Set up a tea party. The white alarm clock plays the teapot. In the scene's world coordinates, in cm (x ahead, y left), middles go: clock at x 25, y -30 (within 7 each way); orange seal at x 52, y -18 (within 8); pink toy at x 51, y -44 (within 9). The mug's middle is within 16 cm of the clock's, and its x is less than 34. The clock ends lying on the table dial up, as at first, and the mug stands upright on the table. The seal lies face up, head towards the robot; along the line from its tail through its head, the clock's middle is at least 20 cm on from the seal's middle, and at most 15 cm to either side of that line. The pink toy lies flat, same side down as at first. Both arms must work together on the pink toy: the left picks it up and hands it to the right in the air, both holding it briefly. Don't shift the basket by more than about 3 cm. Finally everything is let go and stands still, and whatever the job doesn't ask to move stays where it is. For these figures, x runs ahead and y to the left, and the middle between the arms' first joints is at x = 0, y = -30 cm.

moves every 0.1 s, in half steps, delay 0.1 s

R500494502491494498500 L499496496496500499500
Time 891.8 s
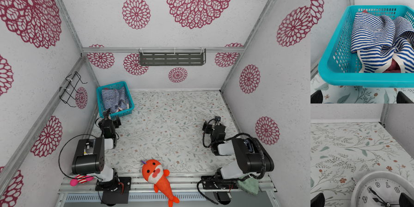C550 R602704371528537589596489474092 L415695375465530589593498537092

R499490504481486496500 L498490492491500498500
R498478509473478496500 L497482486487500495500
R496470511466472495500 L495470485486500493500
R493484504456468493500 L491468486484500491500
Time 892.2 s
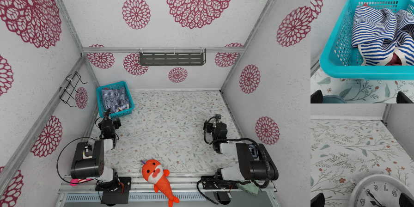C550 R603701372525542587597485479092 L415695373465535587593500537092

R487500495447464493500 L490476482480500490500
R485508489443462493500 L491490477475500489500
R485508485443462493500 L493496475473500489500
R485502485446462495500 L492498473473500489500
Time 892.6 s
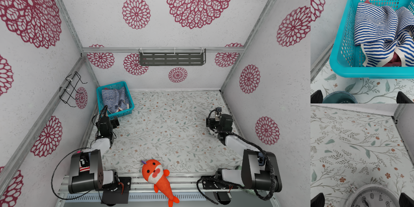C550 R604696375516558580598479496092 L413691370467544584593500537092

R484500483446462495500 L492498473473500489500
R486506481444464495500 L492498473475500489500
R485508479444464495500 L495500475475502489500
R486506474444464497500 L494502473475502489500
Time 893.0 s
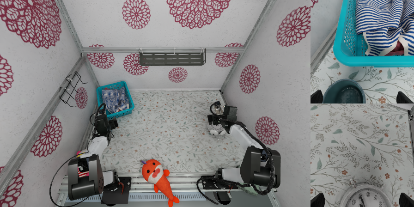C550 R604691377507573568596475516092 L412692367470556577593500537092

R488502474444464497500 L494502473475502489500
R488502474444464497500 L494502473478502490500
R488504472444464497500 L495500475478502492500
R488512470444464497500 L495500475478502492500
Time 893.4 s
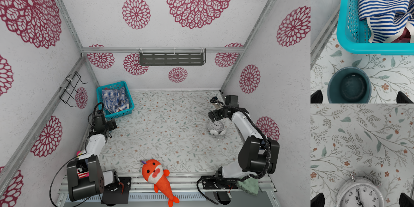C550 R604688379502586551590477536092 L411694363473567569593499537092

R488516470445466499500 L495500475478502492500
R487516466455474501500 L494498483483502495500
R487518468458476503500 L496502482483502495500
R487518468459478500500 L496504482483504495500
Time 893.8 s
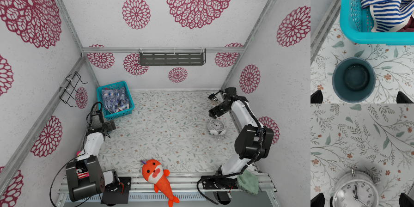C550 R605688380499594533584483552092 L411694360476574562593499537092

R492514479461478500500 L494504483483502495500
R494518479461478498500 L493504485485502495500
R493518475459476498500 L495504487485502495500
R490514471463480498500 L496502489487502495500
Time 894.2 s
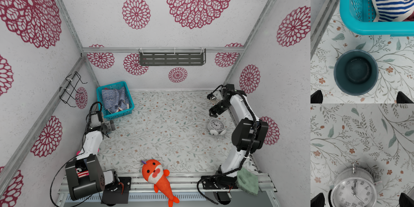C550 R605689383498598520579489561092 L410695358478579557593499537092

R489512468469486500500 L496498493491502498500
R488508462476490501500 L495496497
R490506463482494502500 L496494499
R492504471486496501500 L496492501
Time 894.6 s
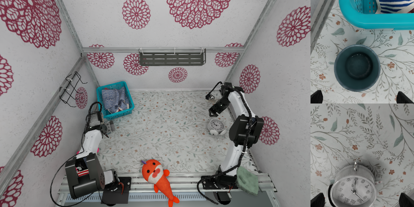C550 R605690382498599511575494566092 L410696357480582554593499536092

R490506473486496503500 L494492501
R491504475488496502500 L494492501
R491504475488496502500 L495492503
R491504475488496502500 L495492503
R491504475488496502500 L495492503
R491504475488498502500 L495492503
R491504475488498502500 L495492503
R491504475488498502500 L495492503
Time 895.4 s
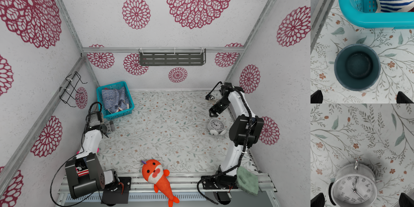C550 R605690382499599511574494567092 L410696357480582553593499536092

R491504475488498502500 L496494501
R491504475488498502500 L500498500
R492504479488498502500
R493504485492498502500
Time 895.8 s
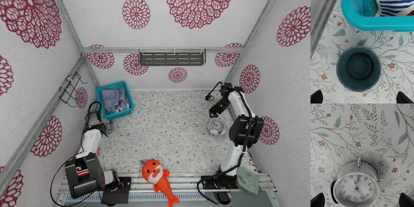C550 R605690381498600508574496567092 L410695357480582553593500536092

R496502493
hold
hold
hold
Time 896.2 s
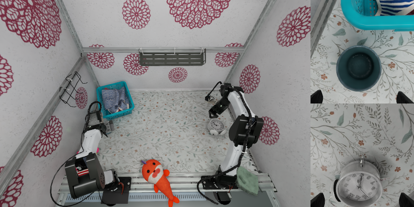C550 R604690379498600506574497567092 L410695357480582553593500536092

hold
hold
hold
hold
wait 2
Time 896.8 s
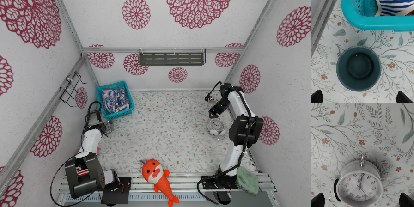C550 R604690379498600506574498568092 L410695357480582553593500536092

hold
R495524507493504495477 L494520509500508500500
R490548512485508489477 L489540517500514500500
R487574517476512481463 L485552526500516500500
R491588514470516476475 L486552530504514501500
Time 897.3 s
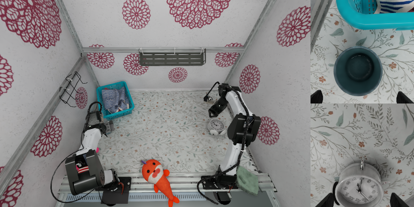C550 R603694381500600502574499568064 L409698358482583552594500533092

R499564506477516478487 L492538522504510501500
R513554493477514476500 L494536522506506501500
R519548484476512474500 L493538524506502501500
R523548481479508480500 L491548526
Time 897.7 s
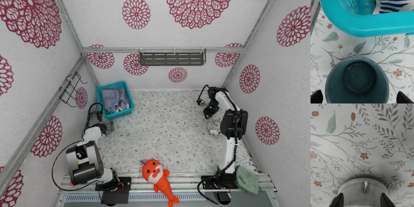C550 R600706383510599489576500565046 L408704362485583553596499528092

R523556475482506483500 L491556526
R519548472488504490500 L493548524
R517546474492504493500 L494540522
R515532485497504495460 L497524515504500501460
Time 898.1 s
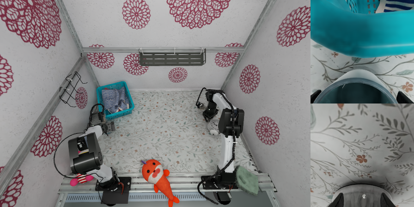C550 R602714381515597481577501564046 L406712366485584553596499528092

R511518492501504496460 L500512508504500501460
R509506494501504496475 L500506502504500501460
R508506490499504496494 L500506500504500501460
R508506490499504496494 L500506500504500501460
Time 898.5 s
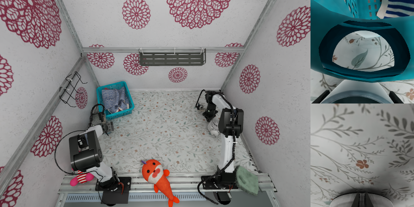C550 R602716380516597481577500564007 L406713368485583553596499528072

R508506490499504496494 L502506500504500501460
R498474488499504496494 L506480499
R487442486499506496494 L510456498
R464420475499512496494 L527438490
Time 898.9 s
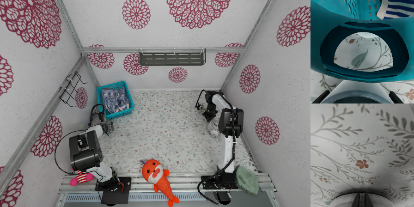C550 R602716380516597480577500564006 L406713367485583553596499528072

R443398463500518498494 L542420485
R451410461498516498494 L536430495509500502490
R470422465500512498494 L518450498506496501490
R493438475500510500494 L500474500504494501490
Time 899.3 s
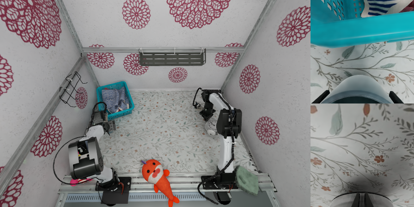C550 R595710379516596479580500561006 L412706366487583554597499525072

R506452480500508498494 L496484501504494501490
R508454482500506498494 L495484503506494501490
R509456484 L493482508509494502490
R509456484 L493480508509494502490
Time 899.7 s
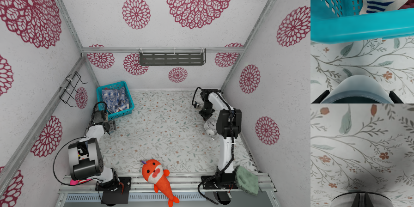C550 R593709378516596479581500559006 L413706365487584552597499525072

R509458484 L493480508509496502490
R509458484 L493480508509496502490
R509458484 L495480507509496502490
R509458484 L495480507509496502490
R509458484 L495482507509496502490
R507460486 L493480508509496502490
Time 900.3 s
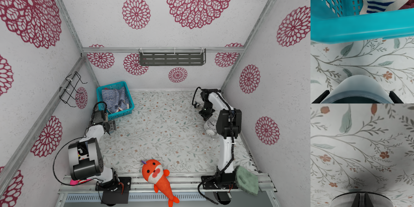C550 R594708377516596478581500559006 L413706365487584552597499526072

R506466491 L495480507509496502490
R505480493 L495480507509496502490
R503496495 L495482507509496502490
R502506498 L495480507509496502490
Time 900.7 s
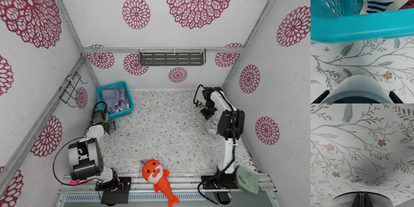C550 R594702376516597479582499558006 L413706365487584552597499526072

R502508500 L495480507509496502490
R502508502 L495480507509496502490
R502508502 L495480507509496502490
R502508502 L495482507507496503490
R502508502 L493482508507496503490
R502508502 L495482507507496503490
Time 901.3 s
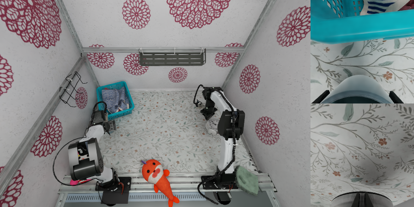C550 R594702376516596479582499558006 L412705365487584552596499526072

R502508502 L495484507507498503490
R502508502 L495484507507498503490
R491508498500504500494 L525484501507492503490
R483508495500508500494 L554484497507488503490
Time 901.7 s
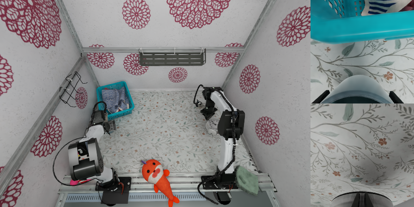C550 R594702376516596479582499557006 L412705365486584552596499528072

R478508494500508500494 L560484494507486503490
R469508490500510500494 L566496482504482499490
R461506488500512502494 L562504475500474500490
R450504486500514502494 L567508468498470500490
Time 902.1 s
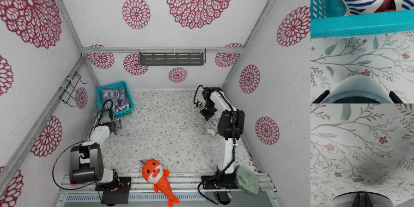C550 R594703375516596477585498553006 L424702366484582555596499529072

R457498491503510504494 L548506474498476500490
R457496491503512504494 L541506473498474502490
R454498487503514504494 L543506471498470502490
R450500484503516504494 L559504469499470504490
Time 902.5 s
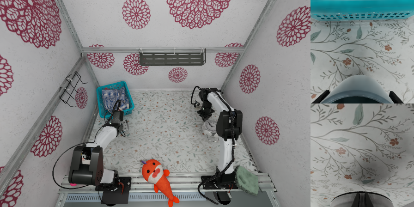C550 R589703373515596477588498548006 L435702363481583553593499536072

R456500485503512504494 L546502478500476502490
R454498487503512505494 L539498484501472504490
R452498487503514505494 L540498486501468506490
R448500484503516505494 L556500482500468508490
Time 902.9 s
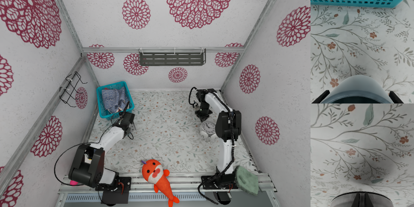C550 R584703372515596477590496542006 L447702360478583551590498543072

R454500487501514506494 L541504483499474506490
R452500485501514506494 L535504480500472508490
R452500485501516506494 L536504478498470509490
R447500482501516506494 L552504477498470511490
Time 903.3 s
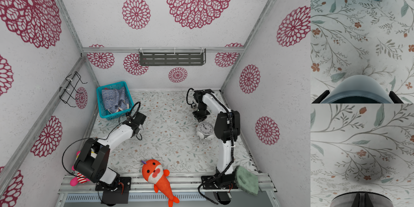C550 R579703370513596476593496536006 L459702358475583550587497550072

R454500485501514506494 L537504480498476511490
R452500484501514506494 L530512477499474513490
R450500484501516506494 L530518475497472513490
R447500480499518506494 L542524475497472515490
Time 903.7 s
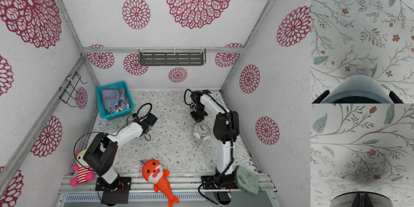C550 R574703369512596476595495530006 L471702357472583548582496557072

R434500477499520506494 L534544479499480515490
R427500474500524508494 L512560481499484515490
R422500471498528509494 L485564485499486516490
R422500471498530509494 L474558493501490516490
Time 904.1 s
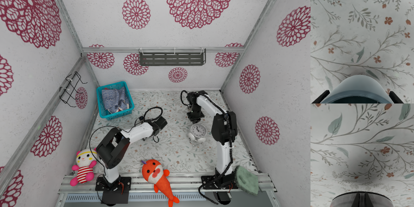C550 R567703366511596476598494521006 L481708355469584545579497561072

R422500471496530509494 L472542492501494516520
R422500469496530509494 L470528492499496516520
R422500469494532509494 L470518492499496516518
R422498469494532509494 L469518488497496517500
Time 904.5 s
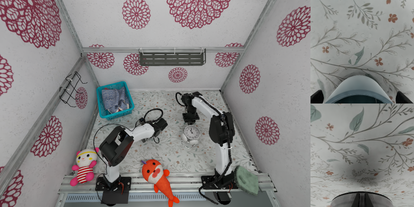C550 R558703363507596474600494508006 L482712356468583545577495564090

R424498471494530509494 L480494472495498517500
R425498473492530510494 L491470455493498518500
R438498478494524509494 L491466455493498518500
R441498482492522512494 L494444450495498515500
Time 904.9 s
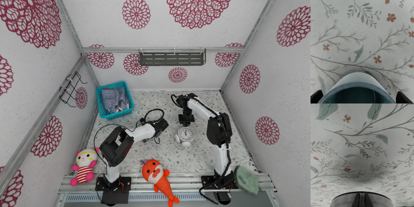C550 R549703360504596473600495495006 L483710354468583546577495564090

R445502479492520510494 L485434448495496515500
R440502478490520510494 L484422442495496517500
R438504476490520510494 L449432451493498516500
R435504475488520511494 L413448457489502517500
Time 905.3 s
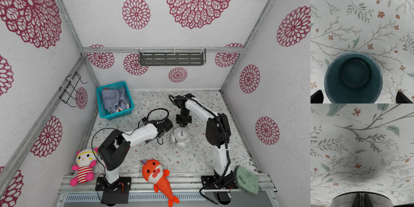C550 R544702358501596473599495486006 L488700349470583547577493563090

R437508474486520511494 L386464462487504517500
R438510476486520511494 L373482467483506518500
R440512476484520512494 L377496470479512519500
R439516474484520510494 L384506473477516517500
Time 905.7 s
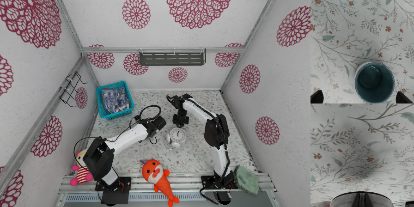C550 R538701357497596472597497478006 L476691347471583548577491563090

R448518476484514510494 L415512475479514515500
R448518476484514510494 L421512476480516512500
R444518477484516510494 L419512476480518510500
R440518476484518510494 L401512476479516508500
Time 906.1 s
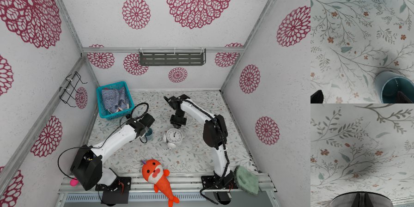C550 R534700355494595471596497471006 L463688346471584545579495560090

R448518478484514510494 L426510477481514508500
R446518477484514510494 L433510471481518508500
R444516475484516510494 L431516465479520506500
R437516474484518512494 L410518460477518505500
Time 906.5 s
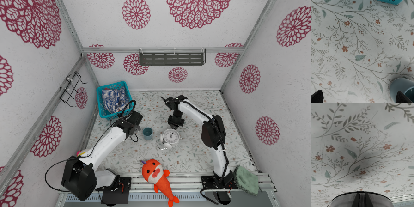C550 R529701353492595470593497465006 L451686345473586544582496558090

R446516478484514512494 L433516465481516506500
R445520479484514512494 L442518457480520504500
R441524480484516512494 L440522447476522503500
R436526479484516512494 L421522437474520503500
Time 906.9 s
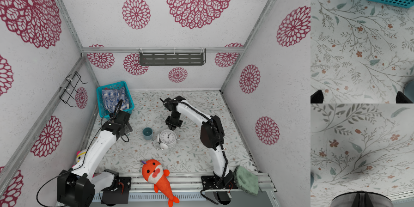C550 R525701351490594468591496458006 L440684343475587543584497555090

R443524483486514513494 L446520448478518503500
R446532487489512515494 L457526440476522501500
R449542490489512515494 L455530432473522499500
R450552488488512513494 L440530419473520497500
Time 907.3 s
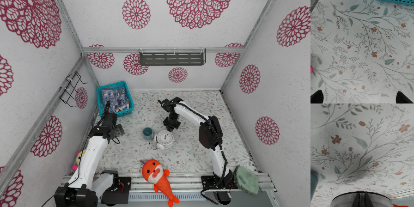C550 R521702350487594467588496453006 L429683338477588541586498551090

R458548486488508513494 L461526432477518499500
R461548488488506511494 L471528430477524497500
R463548487488506513494 L474532424476524495500
R462550485488506513494 L458534409476522495500
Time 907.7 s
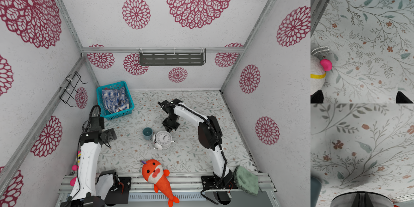C550 R520706351485594468586496449006 L420682330479590539587499549090

R464546483488504513494 L479530429478520494500
R464540485488502513494 L487530429478524492500
R465538487490500512494 L487530427478526490500
R466542485488500513494 L473528412479522488500
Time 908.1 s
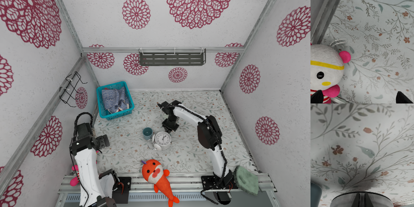C550 R519709351484594468585496447006 L412682320479591536589502546090

R470540484488500511494 L490528435481524490500
R470540484488500511494 L498524439485528487500
R470540484488500511494 L493522438487530486500
R470542482488500511494 L477518421487524486500
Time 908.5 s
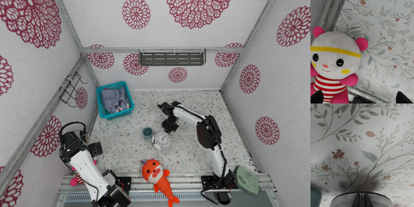C550 R519711351484594469584497446006 L406683310481593531590504544090

R472540481488498511494 L493514446489526488500
R472540481488498511494 L495510454491530488500
R470538482488498511494 L490510451493530487500
R472536481488498511494 L485508446495522487500
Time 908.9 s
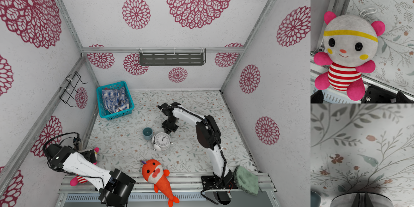C550 R519713351484593468584496446006 L400684300484595526592505540090

R472534481488498511539 L499508467497522486500
R472530481488500511539 L517508492501522487500
R474530483490500510528 L524508505503518487500
R478532484491498508500 L524506505504510489500
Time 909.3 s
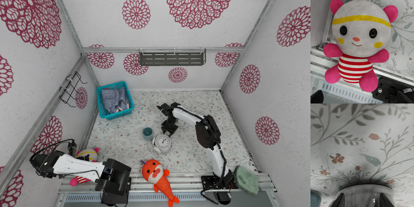C550 R518713351482593467584497446044 L396685294487596524594504534090

R479532486491498508500 L523506503504506489500
R479530488493498508500 L521506504504504489500
R482500493499498504500 L523506503504504489500
R488472500502498500500 L521506504503504487500
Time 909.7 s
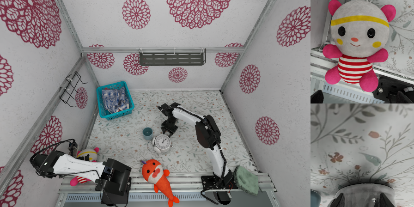C550 R518713350482592466584497446044 L396685294487596524595504532090

R488464502 L521506504503502487500
R491442504512494500500 L521506504503502487500
R500434498516490497500 L521506504503502487500
R504430497518488496500 L521506504503502487500
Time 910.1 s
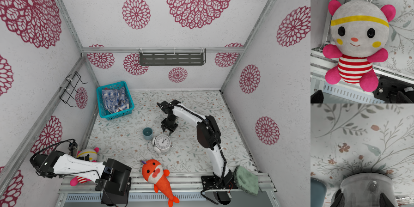C550 R518707351483593469584497446044 L396685294487596524595505532090

R501440494527478501500 L521506504503502487500
R503460485531470502500 L521506504503502487500
R505478476535462503500 L519506504504502489500
R500488482538458504500 L513504503502502491500
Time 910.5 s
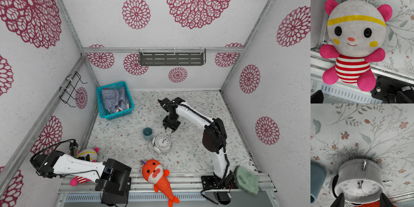C550 R521696349487597478588501453044 L397685294490596525595502531090

R494490491542456508506 L509504502
R490490500545456509506 L506504501
R488490502543458511505 L504502499
R485490505539462510500 L504502499
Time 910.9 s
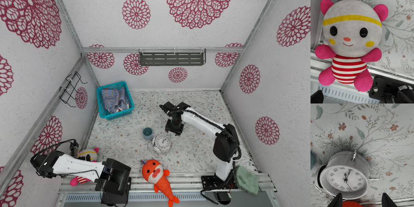C550 R525693343490599491595507471050 L398685294492596525595500531090

R482494510535466511500 L502502500
R477500515526474509500
R476502513524476509500
R476502511524476509500
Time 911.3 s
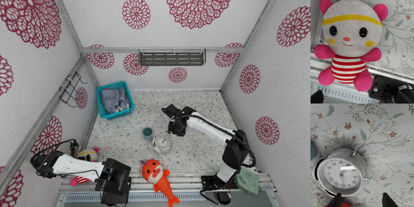C550 R527690342489599503598512485051 L398685294492596525595500531090

R478500504526474509500
R478494504526474509500
R475494509522480510500
R472500514516486509500
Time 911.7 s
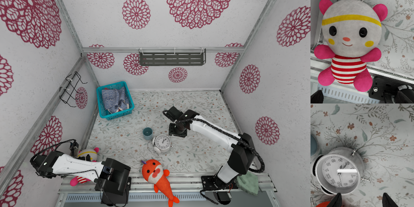C550 R528689340487599509599513495051 L398685294493596526595499531090

R473506516512490508500
R473510516509492506500
R472510514508492507500
R472510512508492507500
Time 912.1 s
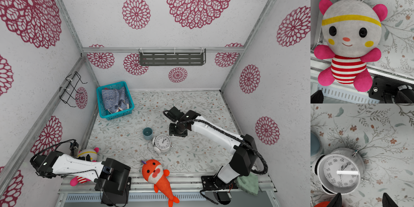C550 R528688340487598512599514497051 L398685294493596526595499531090

R472510512508492507500
R472510512508494507500
R472510512508494507500
R472510512508494507500
R472510512508494507500
R472510512508494507500
R476510511506494507500
R480510512506496507500
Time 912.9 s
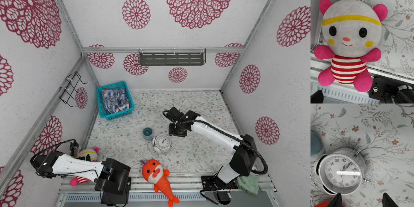C550 R527688340486598513599514499051 L398685294493596526595499531090

R480510512505496505500
R480510510505496505500
R480508510505496505500
R480508512505496505500
R480508512505496505500
R480508512505496505500
R480508512505496505500
R480508512505496505500
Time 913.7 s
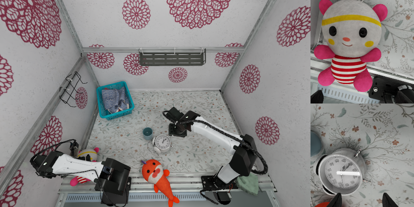C550 R527689340486598513599514499051 L398685294493596526595499531090

R484508510503496505500
R487510507
R492510502
R494508501
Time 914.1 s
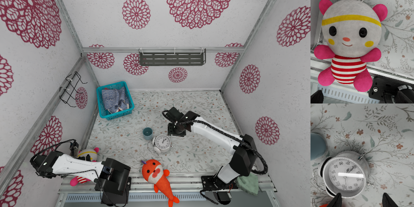C550 R525689342484597515599517501051 L398685294493596526595499531090

R496508499
R496508499
R499502494506490501500 L488526492
R504496489515482501500 L476552485500502500500
R508486482525472503500 L468578482
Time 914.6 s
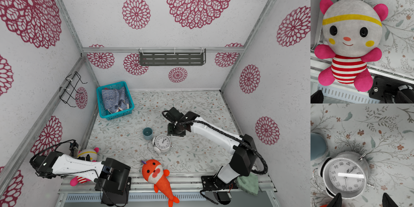C550 R525690341484597516599516503051 L397686294492596526595499531090

R508466482536466507500 L464590485500508502500
R501462494532474508500 L468564494501508506500
R500462498534472507506 L472552502502508510500
R500468498534470507506 L475544509502506512500
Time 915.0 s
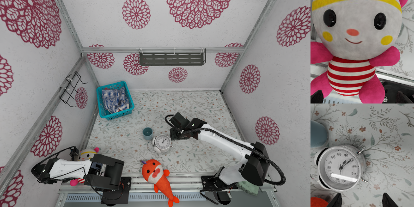C550 R528687337480595525597516519052 L394698291496597525595496531090

R506470491538464506505 L484556513501504506500
R506460489542462508500 L489564517
R500454492545460509500 L489562517
R498456492545460509500 L490562519
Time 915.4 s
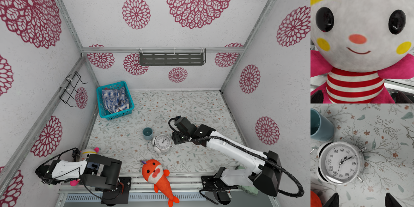C550 R531685334473590535592513537057 L392706292495597526596497529090

R498458492545460509500 L490556519
R498458490545460509500 L493552518
R496454491547460509505 L496536511500498502494
R496452491547458509505 L497528507500498502494
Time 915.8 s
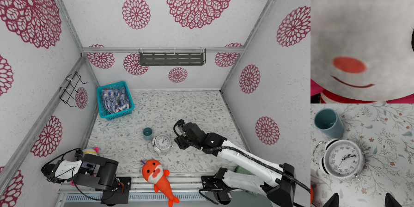C550 R534682330463581545582506556058 L391712294495596526596498528090

R494454491545460509500 L503490505500498502488
R492456489541462510500 L507458505500498502488
R488462492533468510500 L509448504500498502488
R486464493529470510500 L512428516498502502488
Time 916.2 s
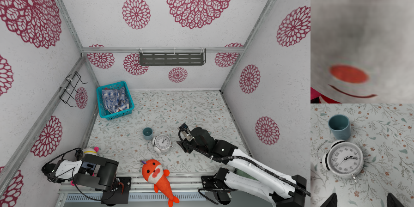C550 R536678328454571553571494570062 L391711294493596526596499529082

R489466494525474511500 L522426526500504498494
R491468496523476512500 L527428531499504496494
R489468496519480510500 L527442523497500495494
R485472499514486509500 L527456521497498495504
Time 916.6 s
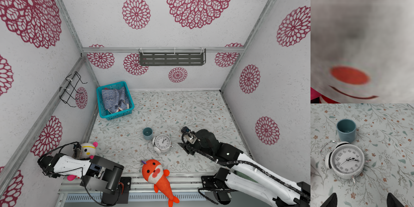C550 R537676326447566554562487577062 L392699299492596527597501524082

R484476501508490511500 L524466519497498495500
R486480503506494511500 L518470517
R486482503504494511500 L512472516
R487482505504496511500 L507476513496498501500
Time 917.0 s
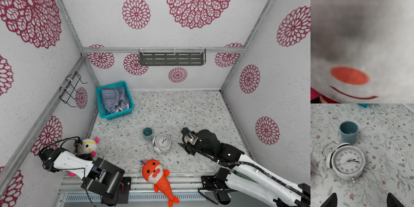C550 R536675326445564554559484579062 L395694302496596527597498523082

R487480505504496511500 L506480509
R489480504504496511500 L504480507
R489480504504498509500 L504482507
R489480504504498509500 L502482510
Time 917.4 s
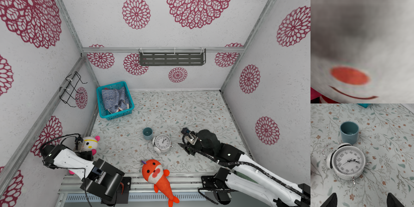C550 R536675326445564554559484579062 L396691305497596527597497522082

R489480504504498509500 L501486506496498503500
R489480504504498509500 L498490502
R489480504504498511500 L498494498
R489480504504498511500 L498496498
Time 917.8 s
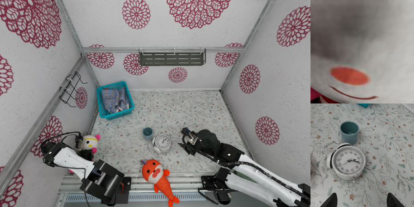C550 R536675326445564554559484579062 L397690306497596527597497522082

R489482504502498510500 L496496499
R490486502502498508500 L496496501
R492486502502498508500 L496496501
R492486502502498508500 L496496501
R492486502502498508500 L496496499
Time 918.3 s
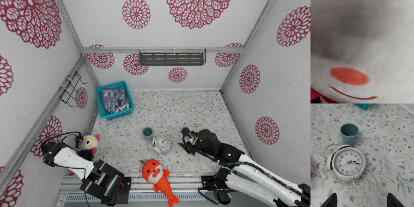C550 R536675326444563554559484579062 L397690306497596527597497522082

R492486502502498508500 L494496499
R492486502502498508500 L496496499
R493488504502498508500 L496496499
R495490503 L496496501
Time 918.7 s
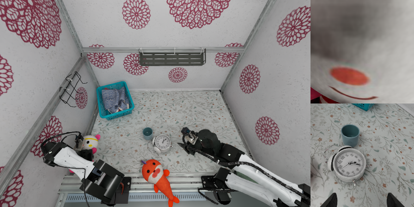C550 R535674326443562554558485580062 L397690306497596526597497523082

R496494503 L496496501
R498496500 L496496501
L496496499
L496496499
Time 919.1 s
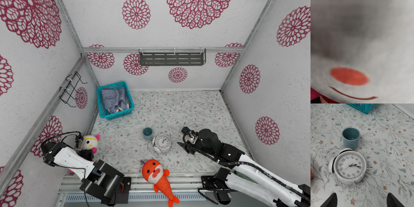C550 R535673326441561554558486580062 L397689306497597526597497523082

L496496499
L496496501
L496496501
L498496500
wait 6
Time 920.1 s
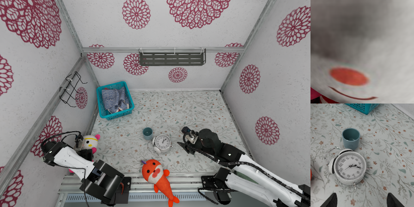C550 R535673326441560554558486580062 L397689306496597525597498523082

hold
hold
hold
hold
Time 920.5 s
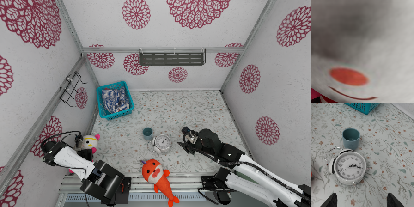C550 R535673326441560554558486580062 L397689306495597525597499523082

hold
L526496515502512502500
L551492528502526502500
L574490540504536501500
L583494538504536497500
L576502531501530494500
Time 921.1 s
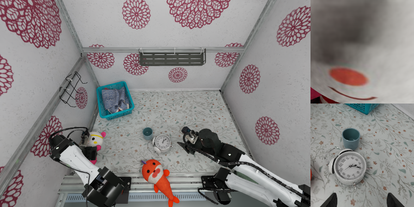C550 R535673326441560554558486580062 L404686311495596528600503507082

L578506529500528492500
L578506531500528492500
L573506528500526492500
L575506527499526494500
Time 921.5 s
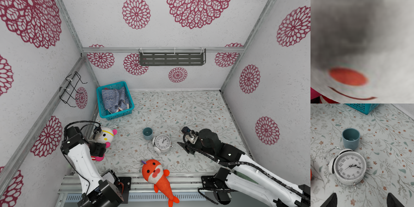C550 R535673326441560554558486580062 L416684318501595530599503487082

L576506529499526494500
L569504528499526496500
L566502531502524498500
L565498536504526499500
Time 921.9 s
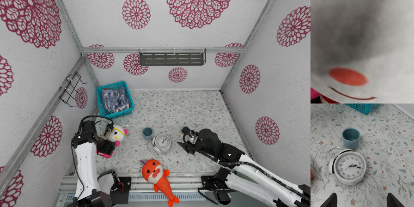C550 R535673326441560554558486580062 L429684322509595529595501468081

L559496539504524501500
L560494545506524501500
L564494550508526500500
L561496549506524501500
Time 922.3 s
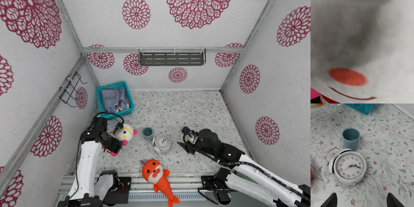C550 R535673326441560554558486580062 L440683326514595528587502451081

L565496548508526500500
L569496549511528502500
L565492546511526502500
L567494549510528500500
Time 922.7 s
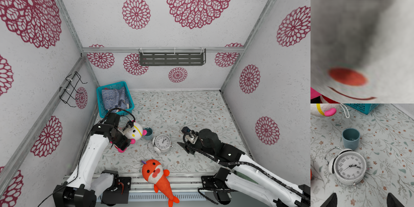C550 R535673326441560554558486580062 L452683331518595524577502436081

L572496550510530500500
L569498545510528500500
L574498544510532500500
L577496545512534500500
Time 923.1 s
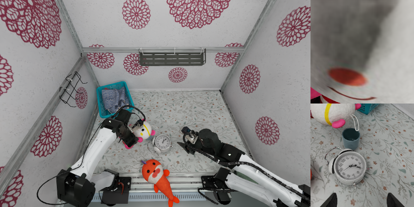C550 R535673326441560554558486580062 L464682335522595522565503424081

L574498544510532500500
L576500543510534500500
L574500540510534498500
L569500537510532498500
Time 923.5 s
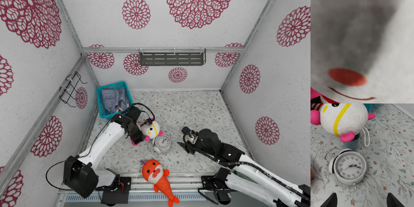C550 R535673326441560554558486580062 L475682340525595520552504415081

L554500532510526498500
L547500527507524496500
L542500524507520496500
L539502522507520496500
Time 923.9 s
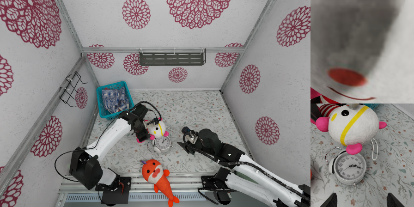C550 R535673326441560554558486580062 L483682343527595519541506409081

L537504519505518497500
L533504520505516497500
L532502518503514495500
L530502518503514495500
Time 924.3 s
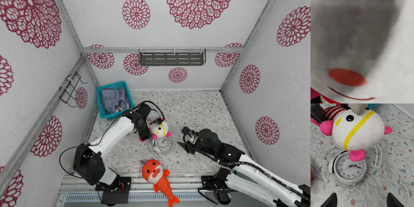C550 R535673326441560554558486580062 L487682344527594518535508407081

L530502516503514495500
L528502515503512495500
L523504512503510495500
L519504510503508495500
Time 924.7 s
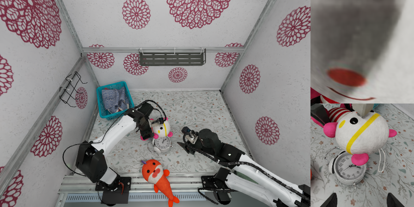C550 R535673326441560554558486580062 L490682345528594517531508405081

L514504509503506495500
L514504509503506495500
L513504512503506495500
L512504510503506495500
L512504510501504496500
L512504510501504496500
L512504510501504496500
L512504510501504496500
L512504510501504496500
L512504510501504496500
L512504510501504496500
L508502509
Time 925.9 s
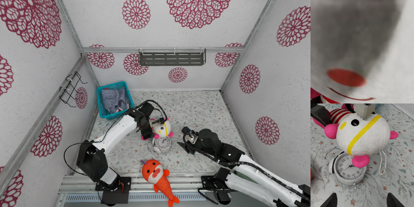C550 R535673326441560554558486580062 L491682346529594517530508405081

L505498505
L503498504
L502498502
hold
R479510517
R463520530
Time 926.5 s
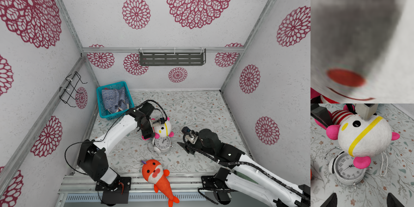C550 R535673327441560554558486580062 L491683346530594517529508405081

R456522536
R458524533
R463512528
R466502525503500505500
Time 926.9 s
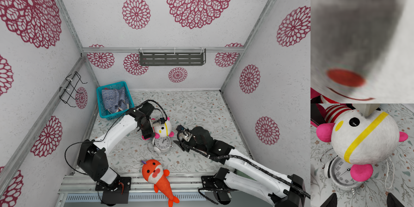C550 R530678331443563553558486580062 L492683346531594517529508405081

R475500517
R479502515
R480498512
R478502513
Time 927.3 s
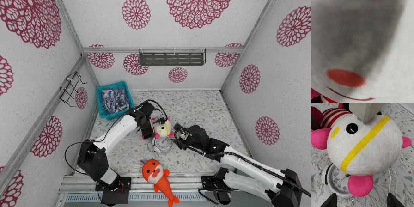C550 R527680334442562553558486580062 L492683346531594517529508404081

R480504512
R480504510
R480504510
R483504508
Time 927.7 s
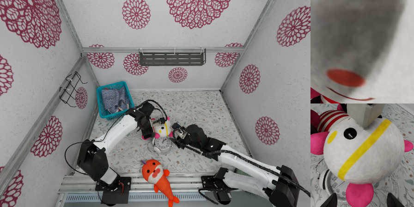C550 R525680336441561553559486580062 L492683346530594517529508405081

R489506504
R492504502
R494502501
R496502501
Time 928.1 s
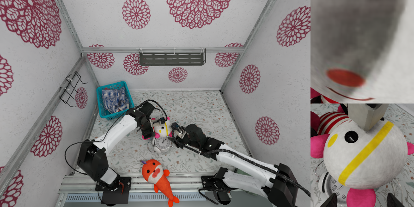C550 R523681337441560553558486580062 L492682347531594518529509405080

R496502499
R496502499
R496502499
R496502499
R496502499
R496502501
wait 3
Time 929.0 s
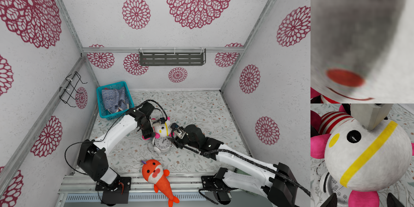C550 R523681336441561553558487580062 L492682346531593517528508404080

L498500500500500502504
hold
R498496502
R500496502
R500496502
R500496502
R500496502
R500496502
R500496502
R501496504
R501496504
R501496504
R500496502502500500460
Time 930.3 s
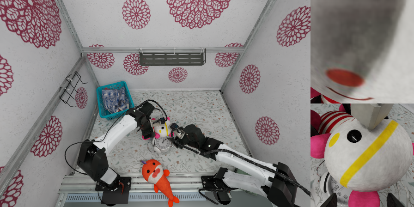C550 R523682336441561552558487581062 L492682346531594517528508404080

R500496502502500500460
R500494502502500502460
R500496502502500502471
R500496502502500500473
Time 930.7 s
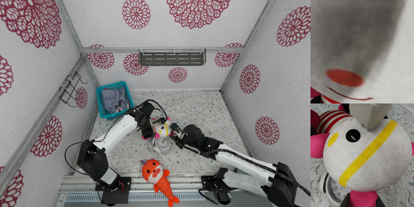C550 R523682336441561553558487580027 L492682346531594517528508404080

R500496500502500500475
R500496500502500500475
R500496502502500500475
R500496502
R500496502
R500496502
R500496500
R500496502
R500496502
hold
hold
R500496500
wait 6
L500502498500500500514
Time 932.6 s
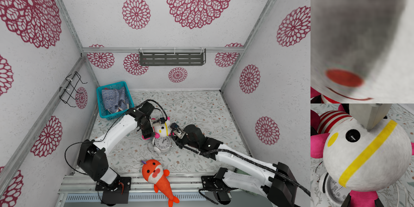C550 R523682337441561553558486580025 L492682347531594517528509404080

L500502498500500500512
L500502498500500500509
R498494500
R498494498 L499502496
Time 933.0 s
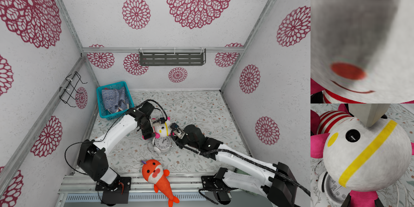C550 R523682337442562553559486580025 L492682347530594518528509405090

R496494499
R496494499 L490474492
R496494499 L479446488
R498494498 L479438486
L472424475500506498500
L463422461498512498500
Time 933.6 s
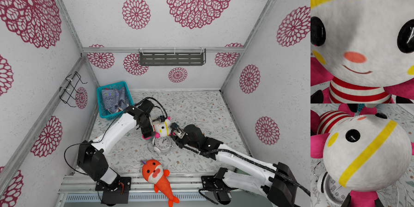C550 R523681337442561554559485579025 L491676347531593519528510405090

L464430456496512499500
R517504521501506504490 L484458434496524499500
R536510544501512506490 L502492412496534499500
R541512549502514508490 L508512412494534499500
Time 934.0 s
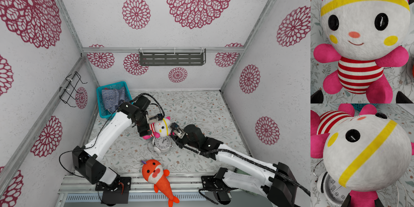C550 R524681338443561555560486579025 L488667343532593519522512403090

R549518557502518508490 L514520411494536499500
R546524556502516508490 L516518421496534499500
R550526565502518510490 L516520421498534498500
R537524550502514508490 L514514438497528496500
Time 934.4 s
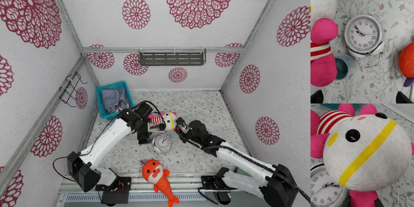C550 R532682348448559562570487571025 L491670332534593512505511401090

R535524550502512508490 L514512442499526494500
R538520553502512510490 L518512439499528494500
R551524567502518510490 L520518428499532496500
R541524551502514508490 L516512439499528496500
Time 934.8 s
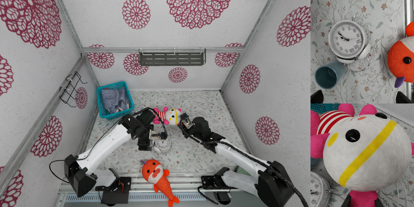C550 R540685357453557568577488563025 L493672323535593507492511401090

R536524548502512510490 L514512442499526494500
R537524551504514509490 L516514439499528494500
R548530564504518511490 L518520431499532496500
R538526547502514510490 L514514442497526496500
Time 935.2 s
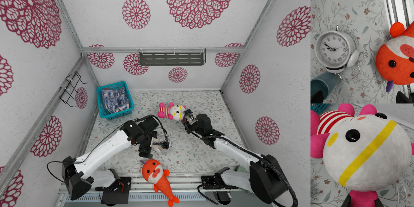C550 R547688366459555573583489555025 L496675315536593503478512403090

R534534544502512510490 L513514444497526496500
R532542546504512509490 L514514440497528496500
R538558553502514510490 L516520429497532496500
R533550540502512510490 L512514442497526496500
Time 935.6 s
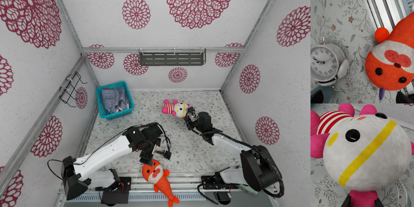C550 R553693374464554576587491548025 L500677306536593498464512407090

R525550534504508509490 L511514445499524494500
R520550535508506511490 L512514442499526494500
R521568541506508509490 L514518432499530496500
R520558527504506509490 L511514445497526496500
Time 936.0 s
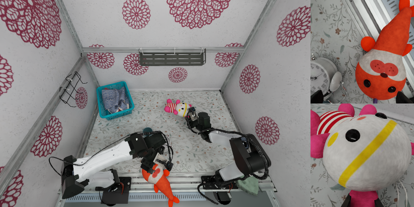C550 R557703380468554578590492543025 L503679297537593493452513413090

R517552523506506509490 L514518442497528496500
R516546525510506508490 L516524431498532498500
R513546524508504509490 L514524432498532498500
R513550514506504507490 L517526425498534498500
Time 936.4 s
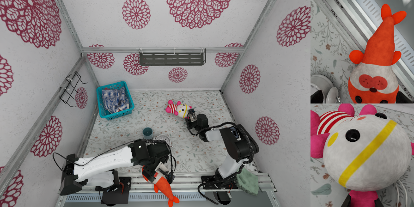C550 R559713385470554579591493540025 L506681288536592488439514422090

R510536508506502507490 L519530426500536500500
R508530500503502505540 L513526446498526500500
R509526494499502504540 L504520471498516502500
R510522490496502503534 L497514495
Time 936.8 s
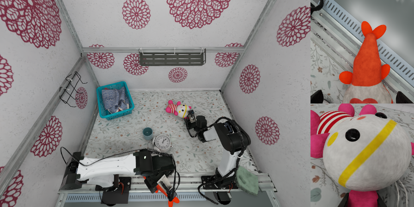C550 R559717387469550581592493539046 L509684277535592482426515434090

R510522488495502503500 L495510497
R509526486492502502500 L493512497
R511528485492502502500 L493512497
R511528485492502502500 L493512497
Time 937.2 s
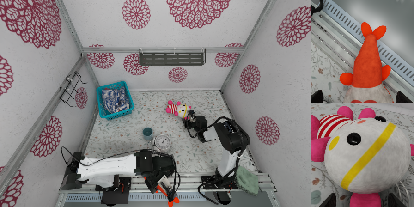C550 R559716388469548582592493539064 L510684277535592482426515435090

R519518465492502502500 L491512498
R527508445492502502500 L491512498
R534496428492502502500 L491510498
R533476432 L493508497
R527476441 L493508497
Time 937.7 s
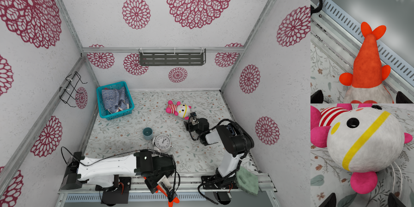C550 R562715381470549582592493538064 L510684277535592482426515435090

R522494446492498502500 L493508497
R518512449488498500500 L493508497
R516520452485498499500 L493508497
R515520454487498499500 L493508497
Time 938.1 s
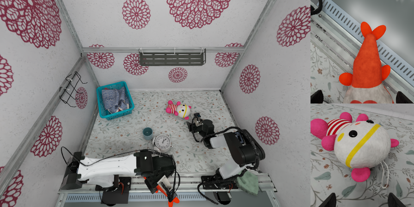C550 R565709377470546583593493537064 L509685277534592482425515435090

R514518458488498500500 L496504499
R512520461488498500500
R513520463488498500500
R512522461488498500500
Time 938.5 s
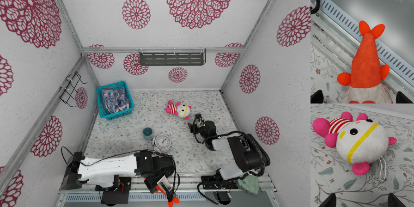C550 R566707374470547583593494537064 L509685277534592482425514435090

R511522463490498500500
R510524469490498500500
R507526474489498498500
R508526478489498498500
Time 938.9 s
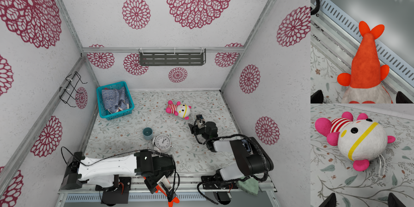C550 R567707371470547583593494537064 L509685277534592481425514435090

R506526478490498500500
R506526478490498500500
R506524478490498500500
R506524478490498500500
R506524480490498500500
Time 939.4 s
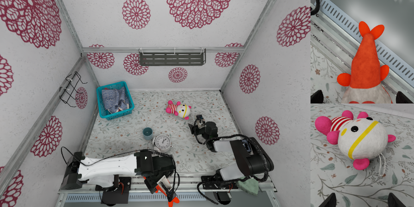C550 R567707371470548582592494538064 L509685277534592481425514435091

R506524480492498500500
R506522480492498500500
R506522480492498500500
R506522480492500502500
R506522480492500502500
R506522480492500502500
R506522480492498500500
R504522481492498500500
R504522481492500502500
R506522480492500502500
R506522480492500502500
R506522480492500500500
R504522481492498500500
R506522480492500500500
R504522481492500502500
R506522480492500502500
R506522480492500502500
R504522481492498500500 L511528492
R504522481492498500500 L519554484500502498500
R504522481492500502500 L526580478
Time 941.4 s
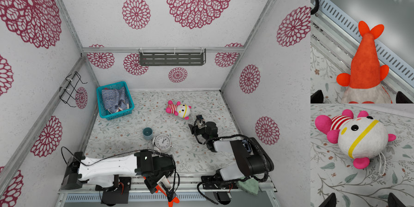C550 R567707371470548582592493538064 L509687277533592481425513435091

R504522481492500502500 L534586475
R506522480492500502500 L537558482502500491500
R505522483492498500500 L537546490502498489500
R504522481492498500500 L532542495504498489500
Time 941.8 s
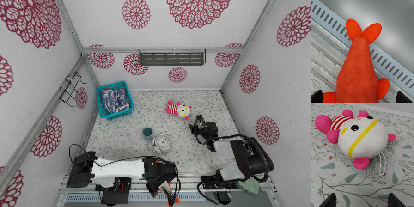C550 R567707371470548582592493538064 L510700273529593479423510437091

R505522483492500502500 L524554497502498491500
R505522483492500502500 L518562496503498493500
R505522483492500502500 L516556497503498493500
R505522483492500502500 L520546496504498491500
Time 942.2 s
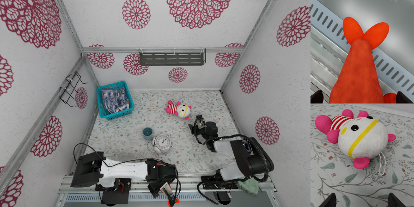C550 R567707371470548582592493538064 L512709273530593479423510437091

R507522482492500500500 L520526498504498491494
R505518485492498502500 L518512498504496491494
R505516485494498501500 L515504501503496493488
R503516485494500501500 L508502500503496495488
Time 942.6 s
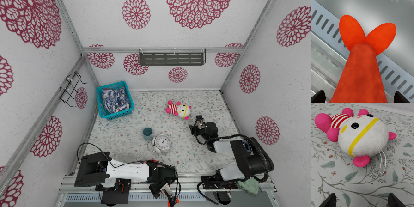C550 R567708370470549582592494538064 L513713272532592479423512437084

R503516485494500501500 L504504499504498497488
R503516487494500501500 L502504500504498497488
R501514487 L502504500504498499488
R501514487 L502504500504498499488
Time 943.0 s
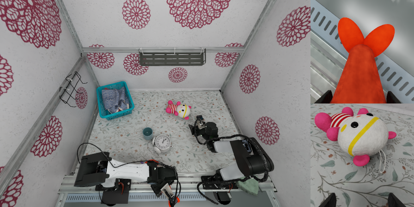C550 R568708370470549582592494538064 L514713273533592479423513437066

R501514487 L502504500504498499488
R501514487 L502504500504498499488
R501514487 L502504500502498500488
R502512489 L502504500502498498494
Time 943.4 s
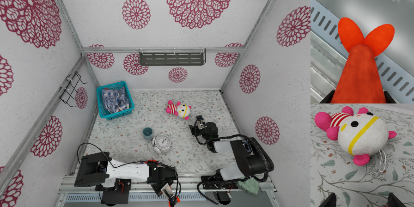C550 R568708370470549581592494538064 L514713272533592480423513437058

R501508494 L502502500502498498494
R501504496 L502468500502496498494
R501504496 L502432502502496500504
R501504496 L502398508500482498500
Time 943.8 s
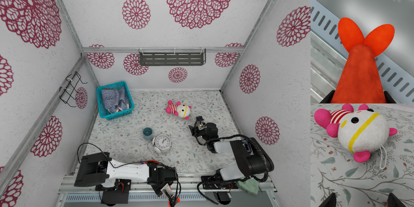C550 R568709369470550581592494538064 L513713272532593480424513437058

R501504496 L507374515501470496500
L500382520502456498500
L491404524500448502500
L485424528501446506500
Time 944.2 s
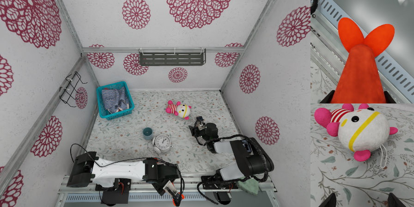C550 R568710369470551581592495538064 L516696274538591485433515427058

L485430526501448504500
L490446519500462502500
L492460512502476498500
L493474508502488498500
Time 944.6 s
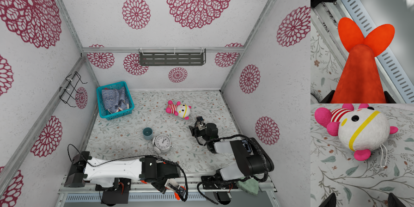C550 R568710369469551581592495538064 L515689277537593493450513415059

L497478505501494496500
L501476504501496494500
L503474504503496493500
L505474503503498493500
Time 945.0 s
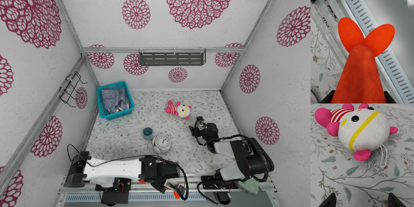C550 R568710369469551581592495538064 L514689278535593494452512413059

L505474503503498493500
L506474501502498491500
L507474503502498491500
L507474503502498491500
L507474503502498491500
L507474503502498491500
L507474503502498491500
L507474503502498491500
L506474501502500491500
L506476501500500492500
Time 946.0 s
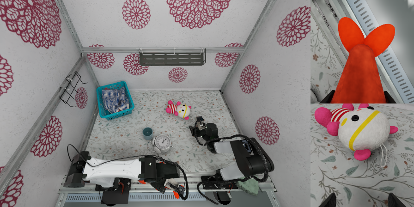C550 R568710368469551581592495538064 L513689278535593495453513413059

L506482501
L504488499
L502490500
L502490500
L502492500
L504490499
L504490499
L502492500
L496488529500488498500
L488486558499476496500
L487486556499478496500
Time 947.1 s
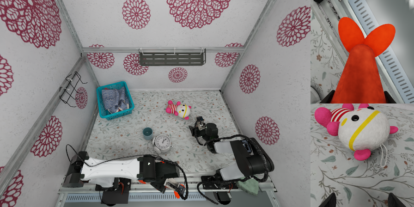C550 R568710368469551581592495538064 L513687279537593496455514412059

L483488565499474496500
L477494568498472498500
L475498575498468500500
L471498578496466501500
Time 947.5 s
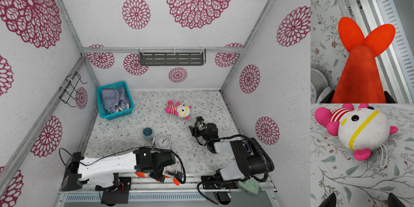C550 R568710368469551581592495538064 L511684291540592502470515406059

L469498578496466501500
L471498576496468501500
L473496575496468499500
L477494576495468497500
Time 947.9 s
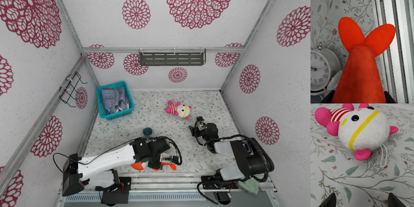C550 R568710368469551581592495538064 L507684304538592510488515402059

L481492574495470497500
L485492577495468497500
L488494580495468497500
L488498578495468497500
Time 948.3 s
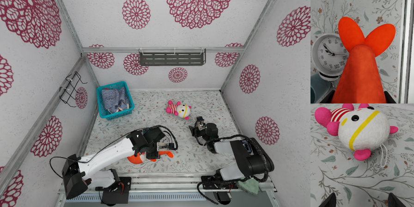C550 R568710368469551581592495538064 L502683317537592516507515401059

L489498582495466497500
L491496584497466495500
L493496583497468495500
L494496587499466494500
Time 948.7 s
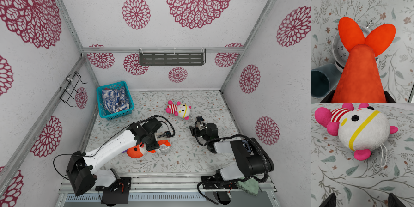C550 R568710368469551581592495538064 L499683329533592521525513404059

L496496591501464494500
L498496590501466494500
L497498595503464493500
L494498599503462495500
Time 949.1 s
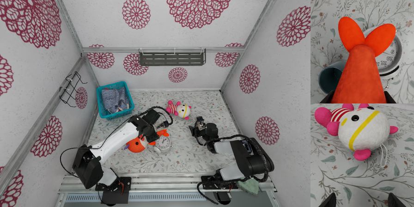C550 R568710368469551581592495538064 L497682341530592525541511410059

L495500595503464495500
L496500599503462495500
L495502601503460495500
L494502597504462497500
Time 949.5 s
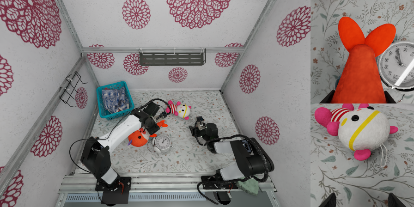C550 R568710368469551581592495538064 L496683354526592530557510418059

L494504599504460497500
L495506601504460497500
L493506595504462497500
L489508596502460498500
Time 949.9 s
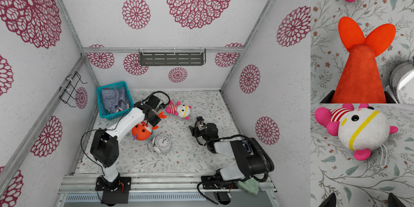C550 R568710368469551581592495538064 L496683368522591535571510430059

L487510597502458498500
L489510592500460498500
L486514591500458500500
L484516589498458500500
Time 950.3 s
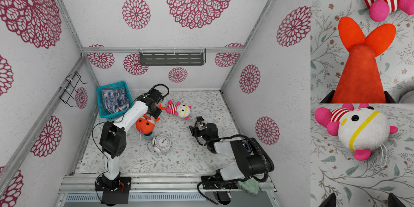C550 R568710368469551581592495538064 L497683383517590540583509445058

L483516583498460500500
L477524585496458501500
L470532584495456503500
L469534578495458503500
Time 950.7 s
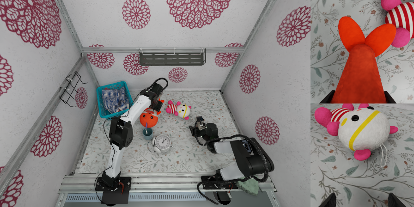C550 R568710368469551581592495538064 L497684396511589544592508461058

L461552569495460503500
L453568559493462506500
L449576558493462506500
L458560545495472505500
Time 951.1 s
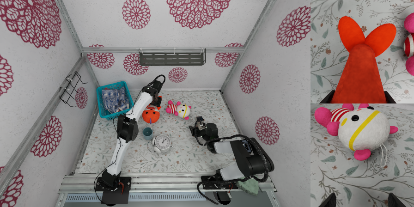C550 R568710368469551581592495538064 L495690408504589545597507478058

L455566540495474505500
L452570535496476503500
L450576545498474502500
L457566540500478502500
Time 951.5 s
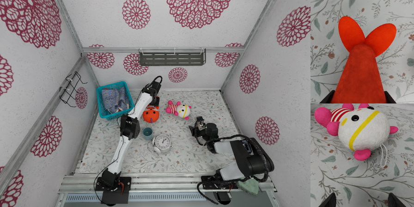C550 R568710368469551581592495538064 L491698413498590543599507489058

L465572538501482504500
L470572533501486504500
L479570529503490504500
L481576524501492504500
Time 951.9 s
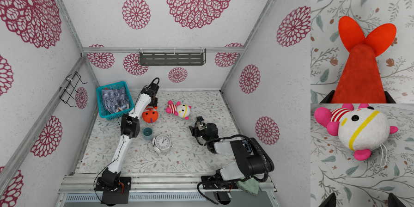C550 R568710368469551581592495538064 L487705418495590543600507496058

L479566519499494504519
L481544518501494504519
L481530516501494504512
L480526512501494504500
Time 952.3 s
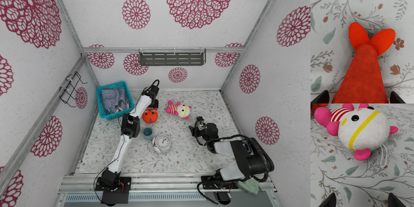C550 R568710368469551581592495538064 L487711419495590543600507497076

L480526510
L479528508
L481500506507496503500
L481470506515496503500
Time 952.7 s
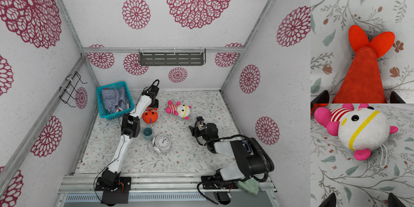C550 R568710368469551581592495538064 L487712419495590543600507498076

L483424495525496503500
L486372493533496501500
L490350480535496499500
L492344473532498497500
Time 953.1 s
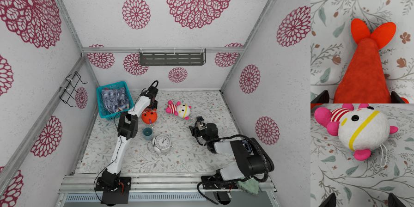C550 R568710368469551581592495538064 L484706415492588547600509499076

L490366463526498499500
L491388459518498500500
L490434473513498501500
L491470488507496503500
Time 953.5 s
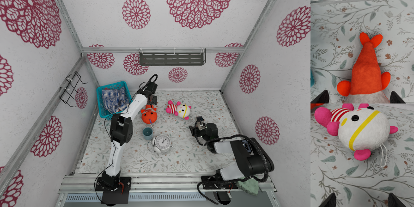C550 R568710368469551581592495538064 L484685410495582557600507500076

L491496494
L491504496
L491504496
L491504496
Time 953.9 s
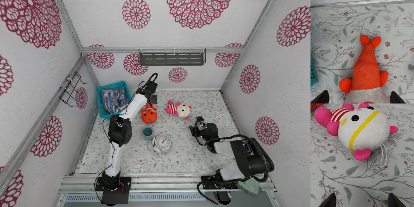C550 R568710368469551581592495538064 L484683409494581559600506501076

L491502498
L491502498
L494498499
L494496499
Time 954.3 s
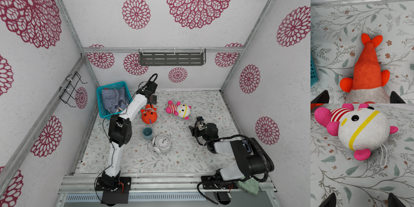C550 R568710368469551581592495538064 L483684408494581558600507501076

L496496499
L496496499
L496496499
L496496499
L496496499
L496496499
L498494500
L500492502
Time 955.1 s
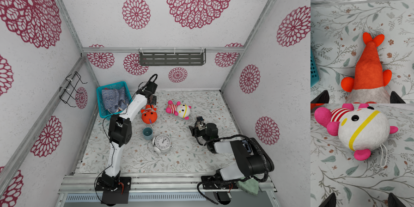C550 R568710368469551581592495538064 L483684408492581558600508502076

L500490502
L500490502
L500490502
L500490502
L500490502
L500490502
L500490502
L500492502
L500494502
hold
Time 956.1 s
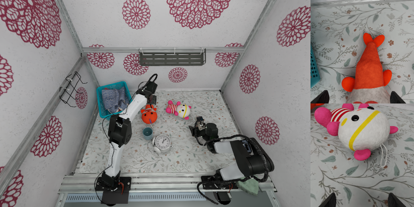C550 R568710368469551581592495538064 L483683408492581558600508502076

hold
hold
hold
hold
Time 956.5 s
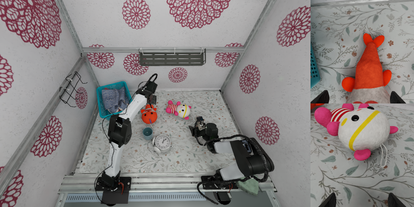C550 R568710368469551581592495538064 L483683408492581559600508502076

hold
hold
hold
hold
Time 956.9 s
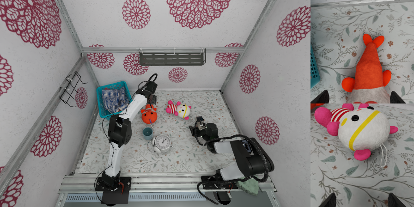C550 R568710368469551581592495538064 L483683408492580559600508502076

hold
hold
hold
hold
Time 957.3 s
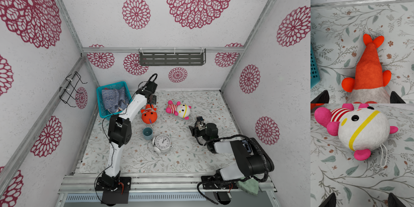C550 R568710368469551581592495538064 L483683408492580559600508502076

done
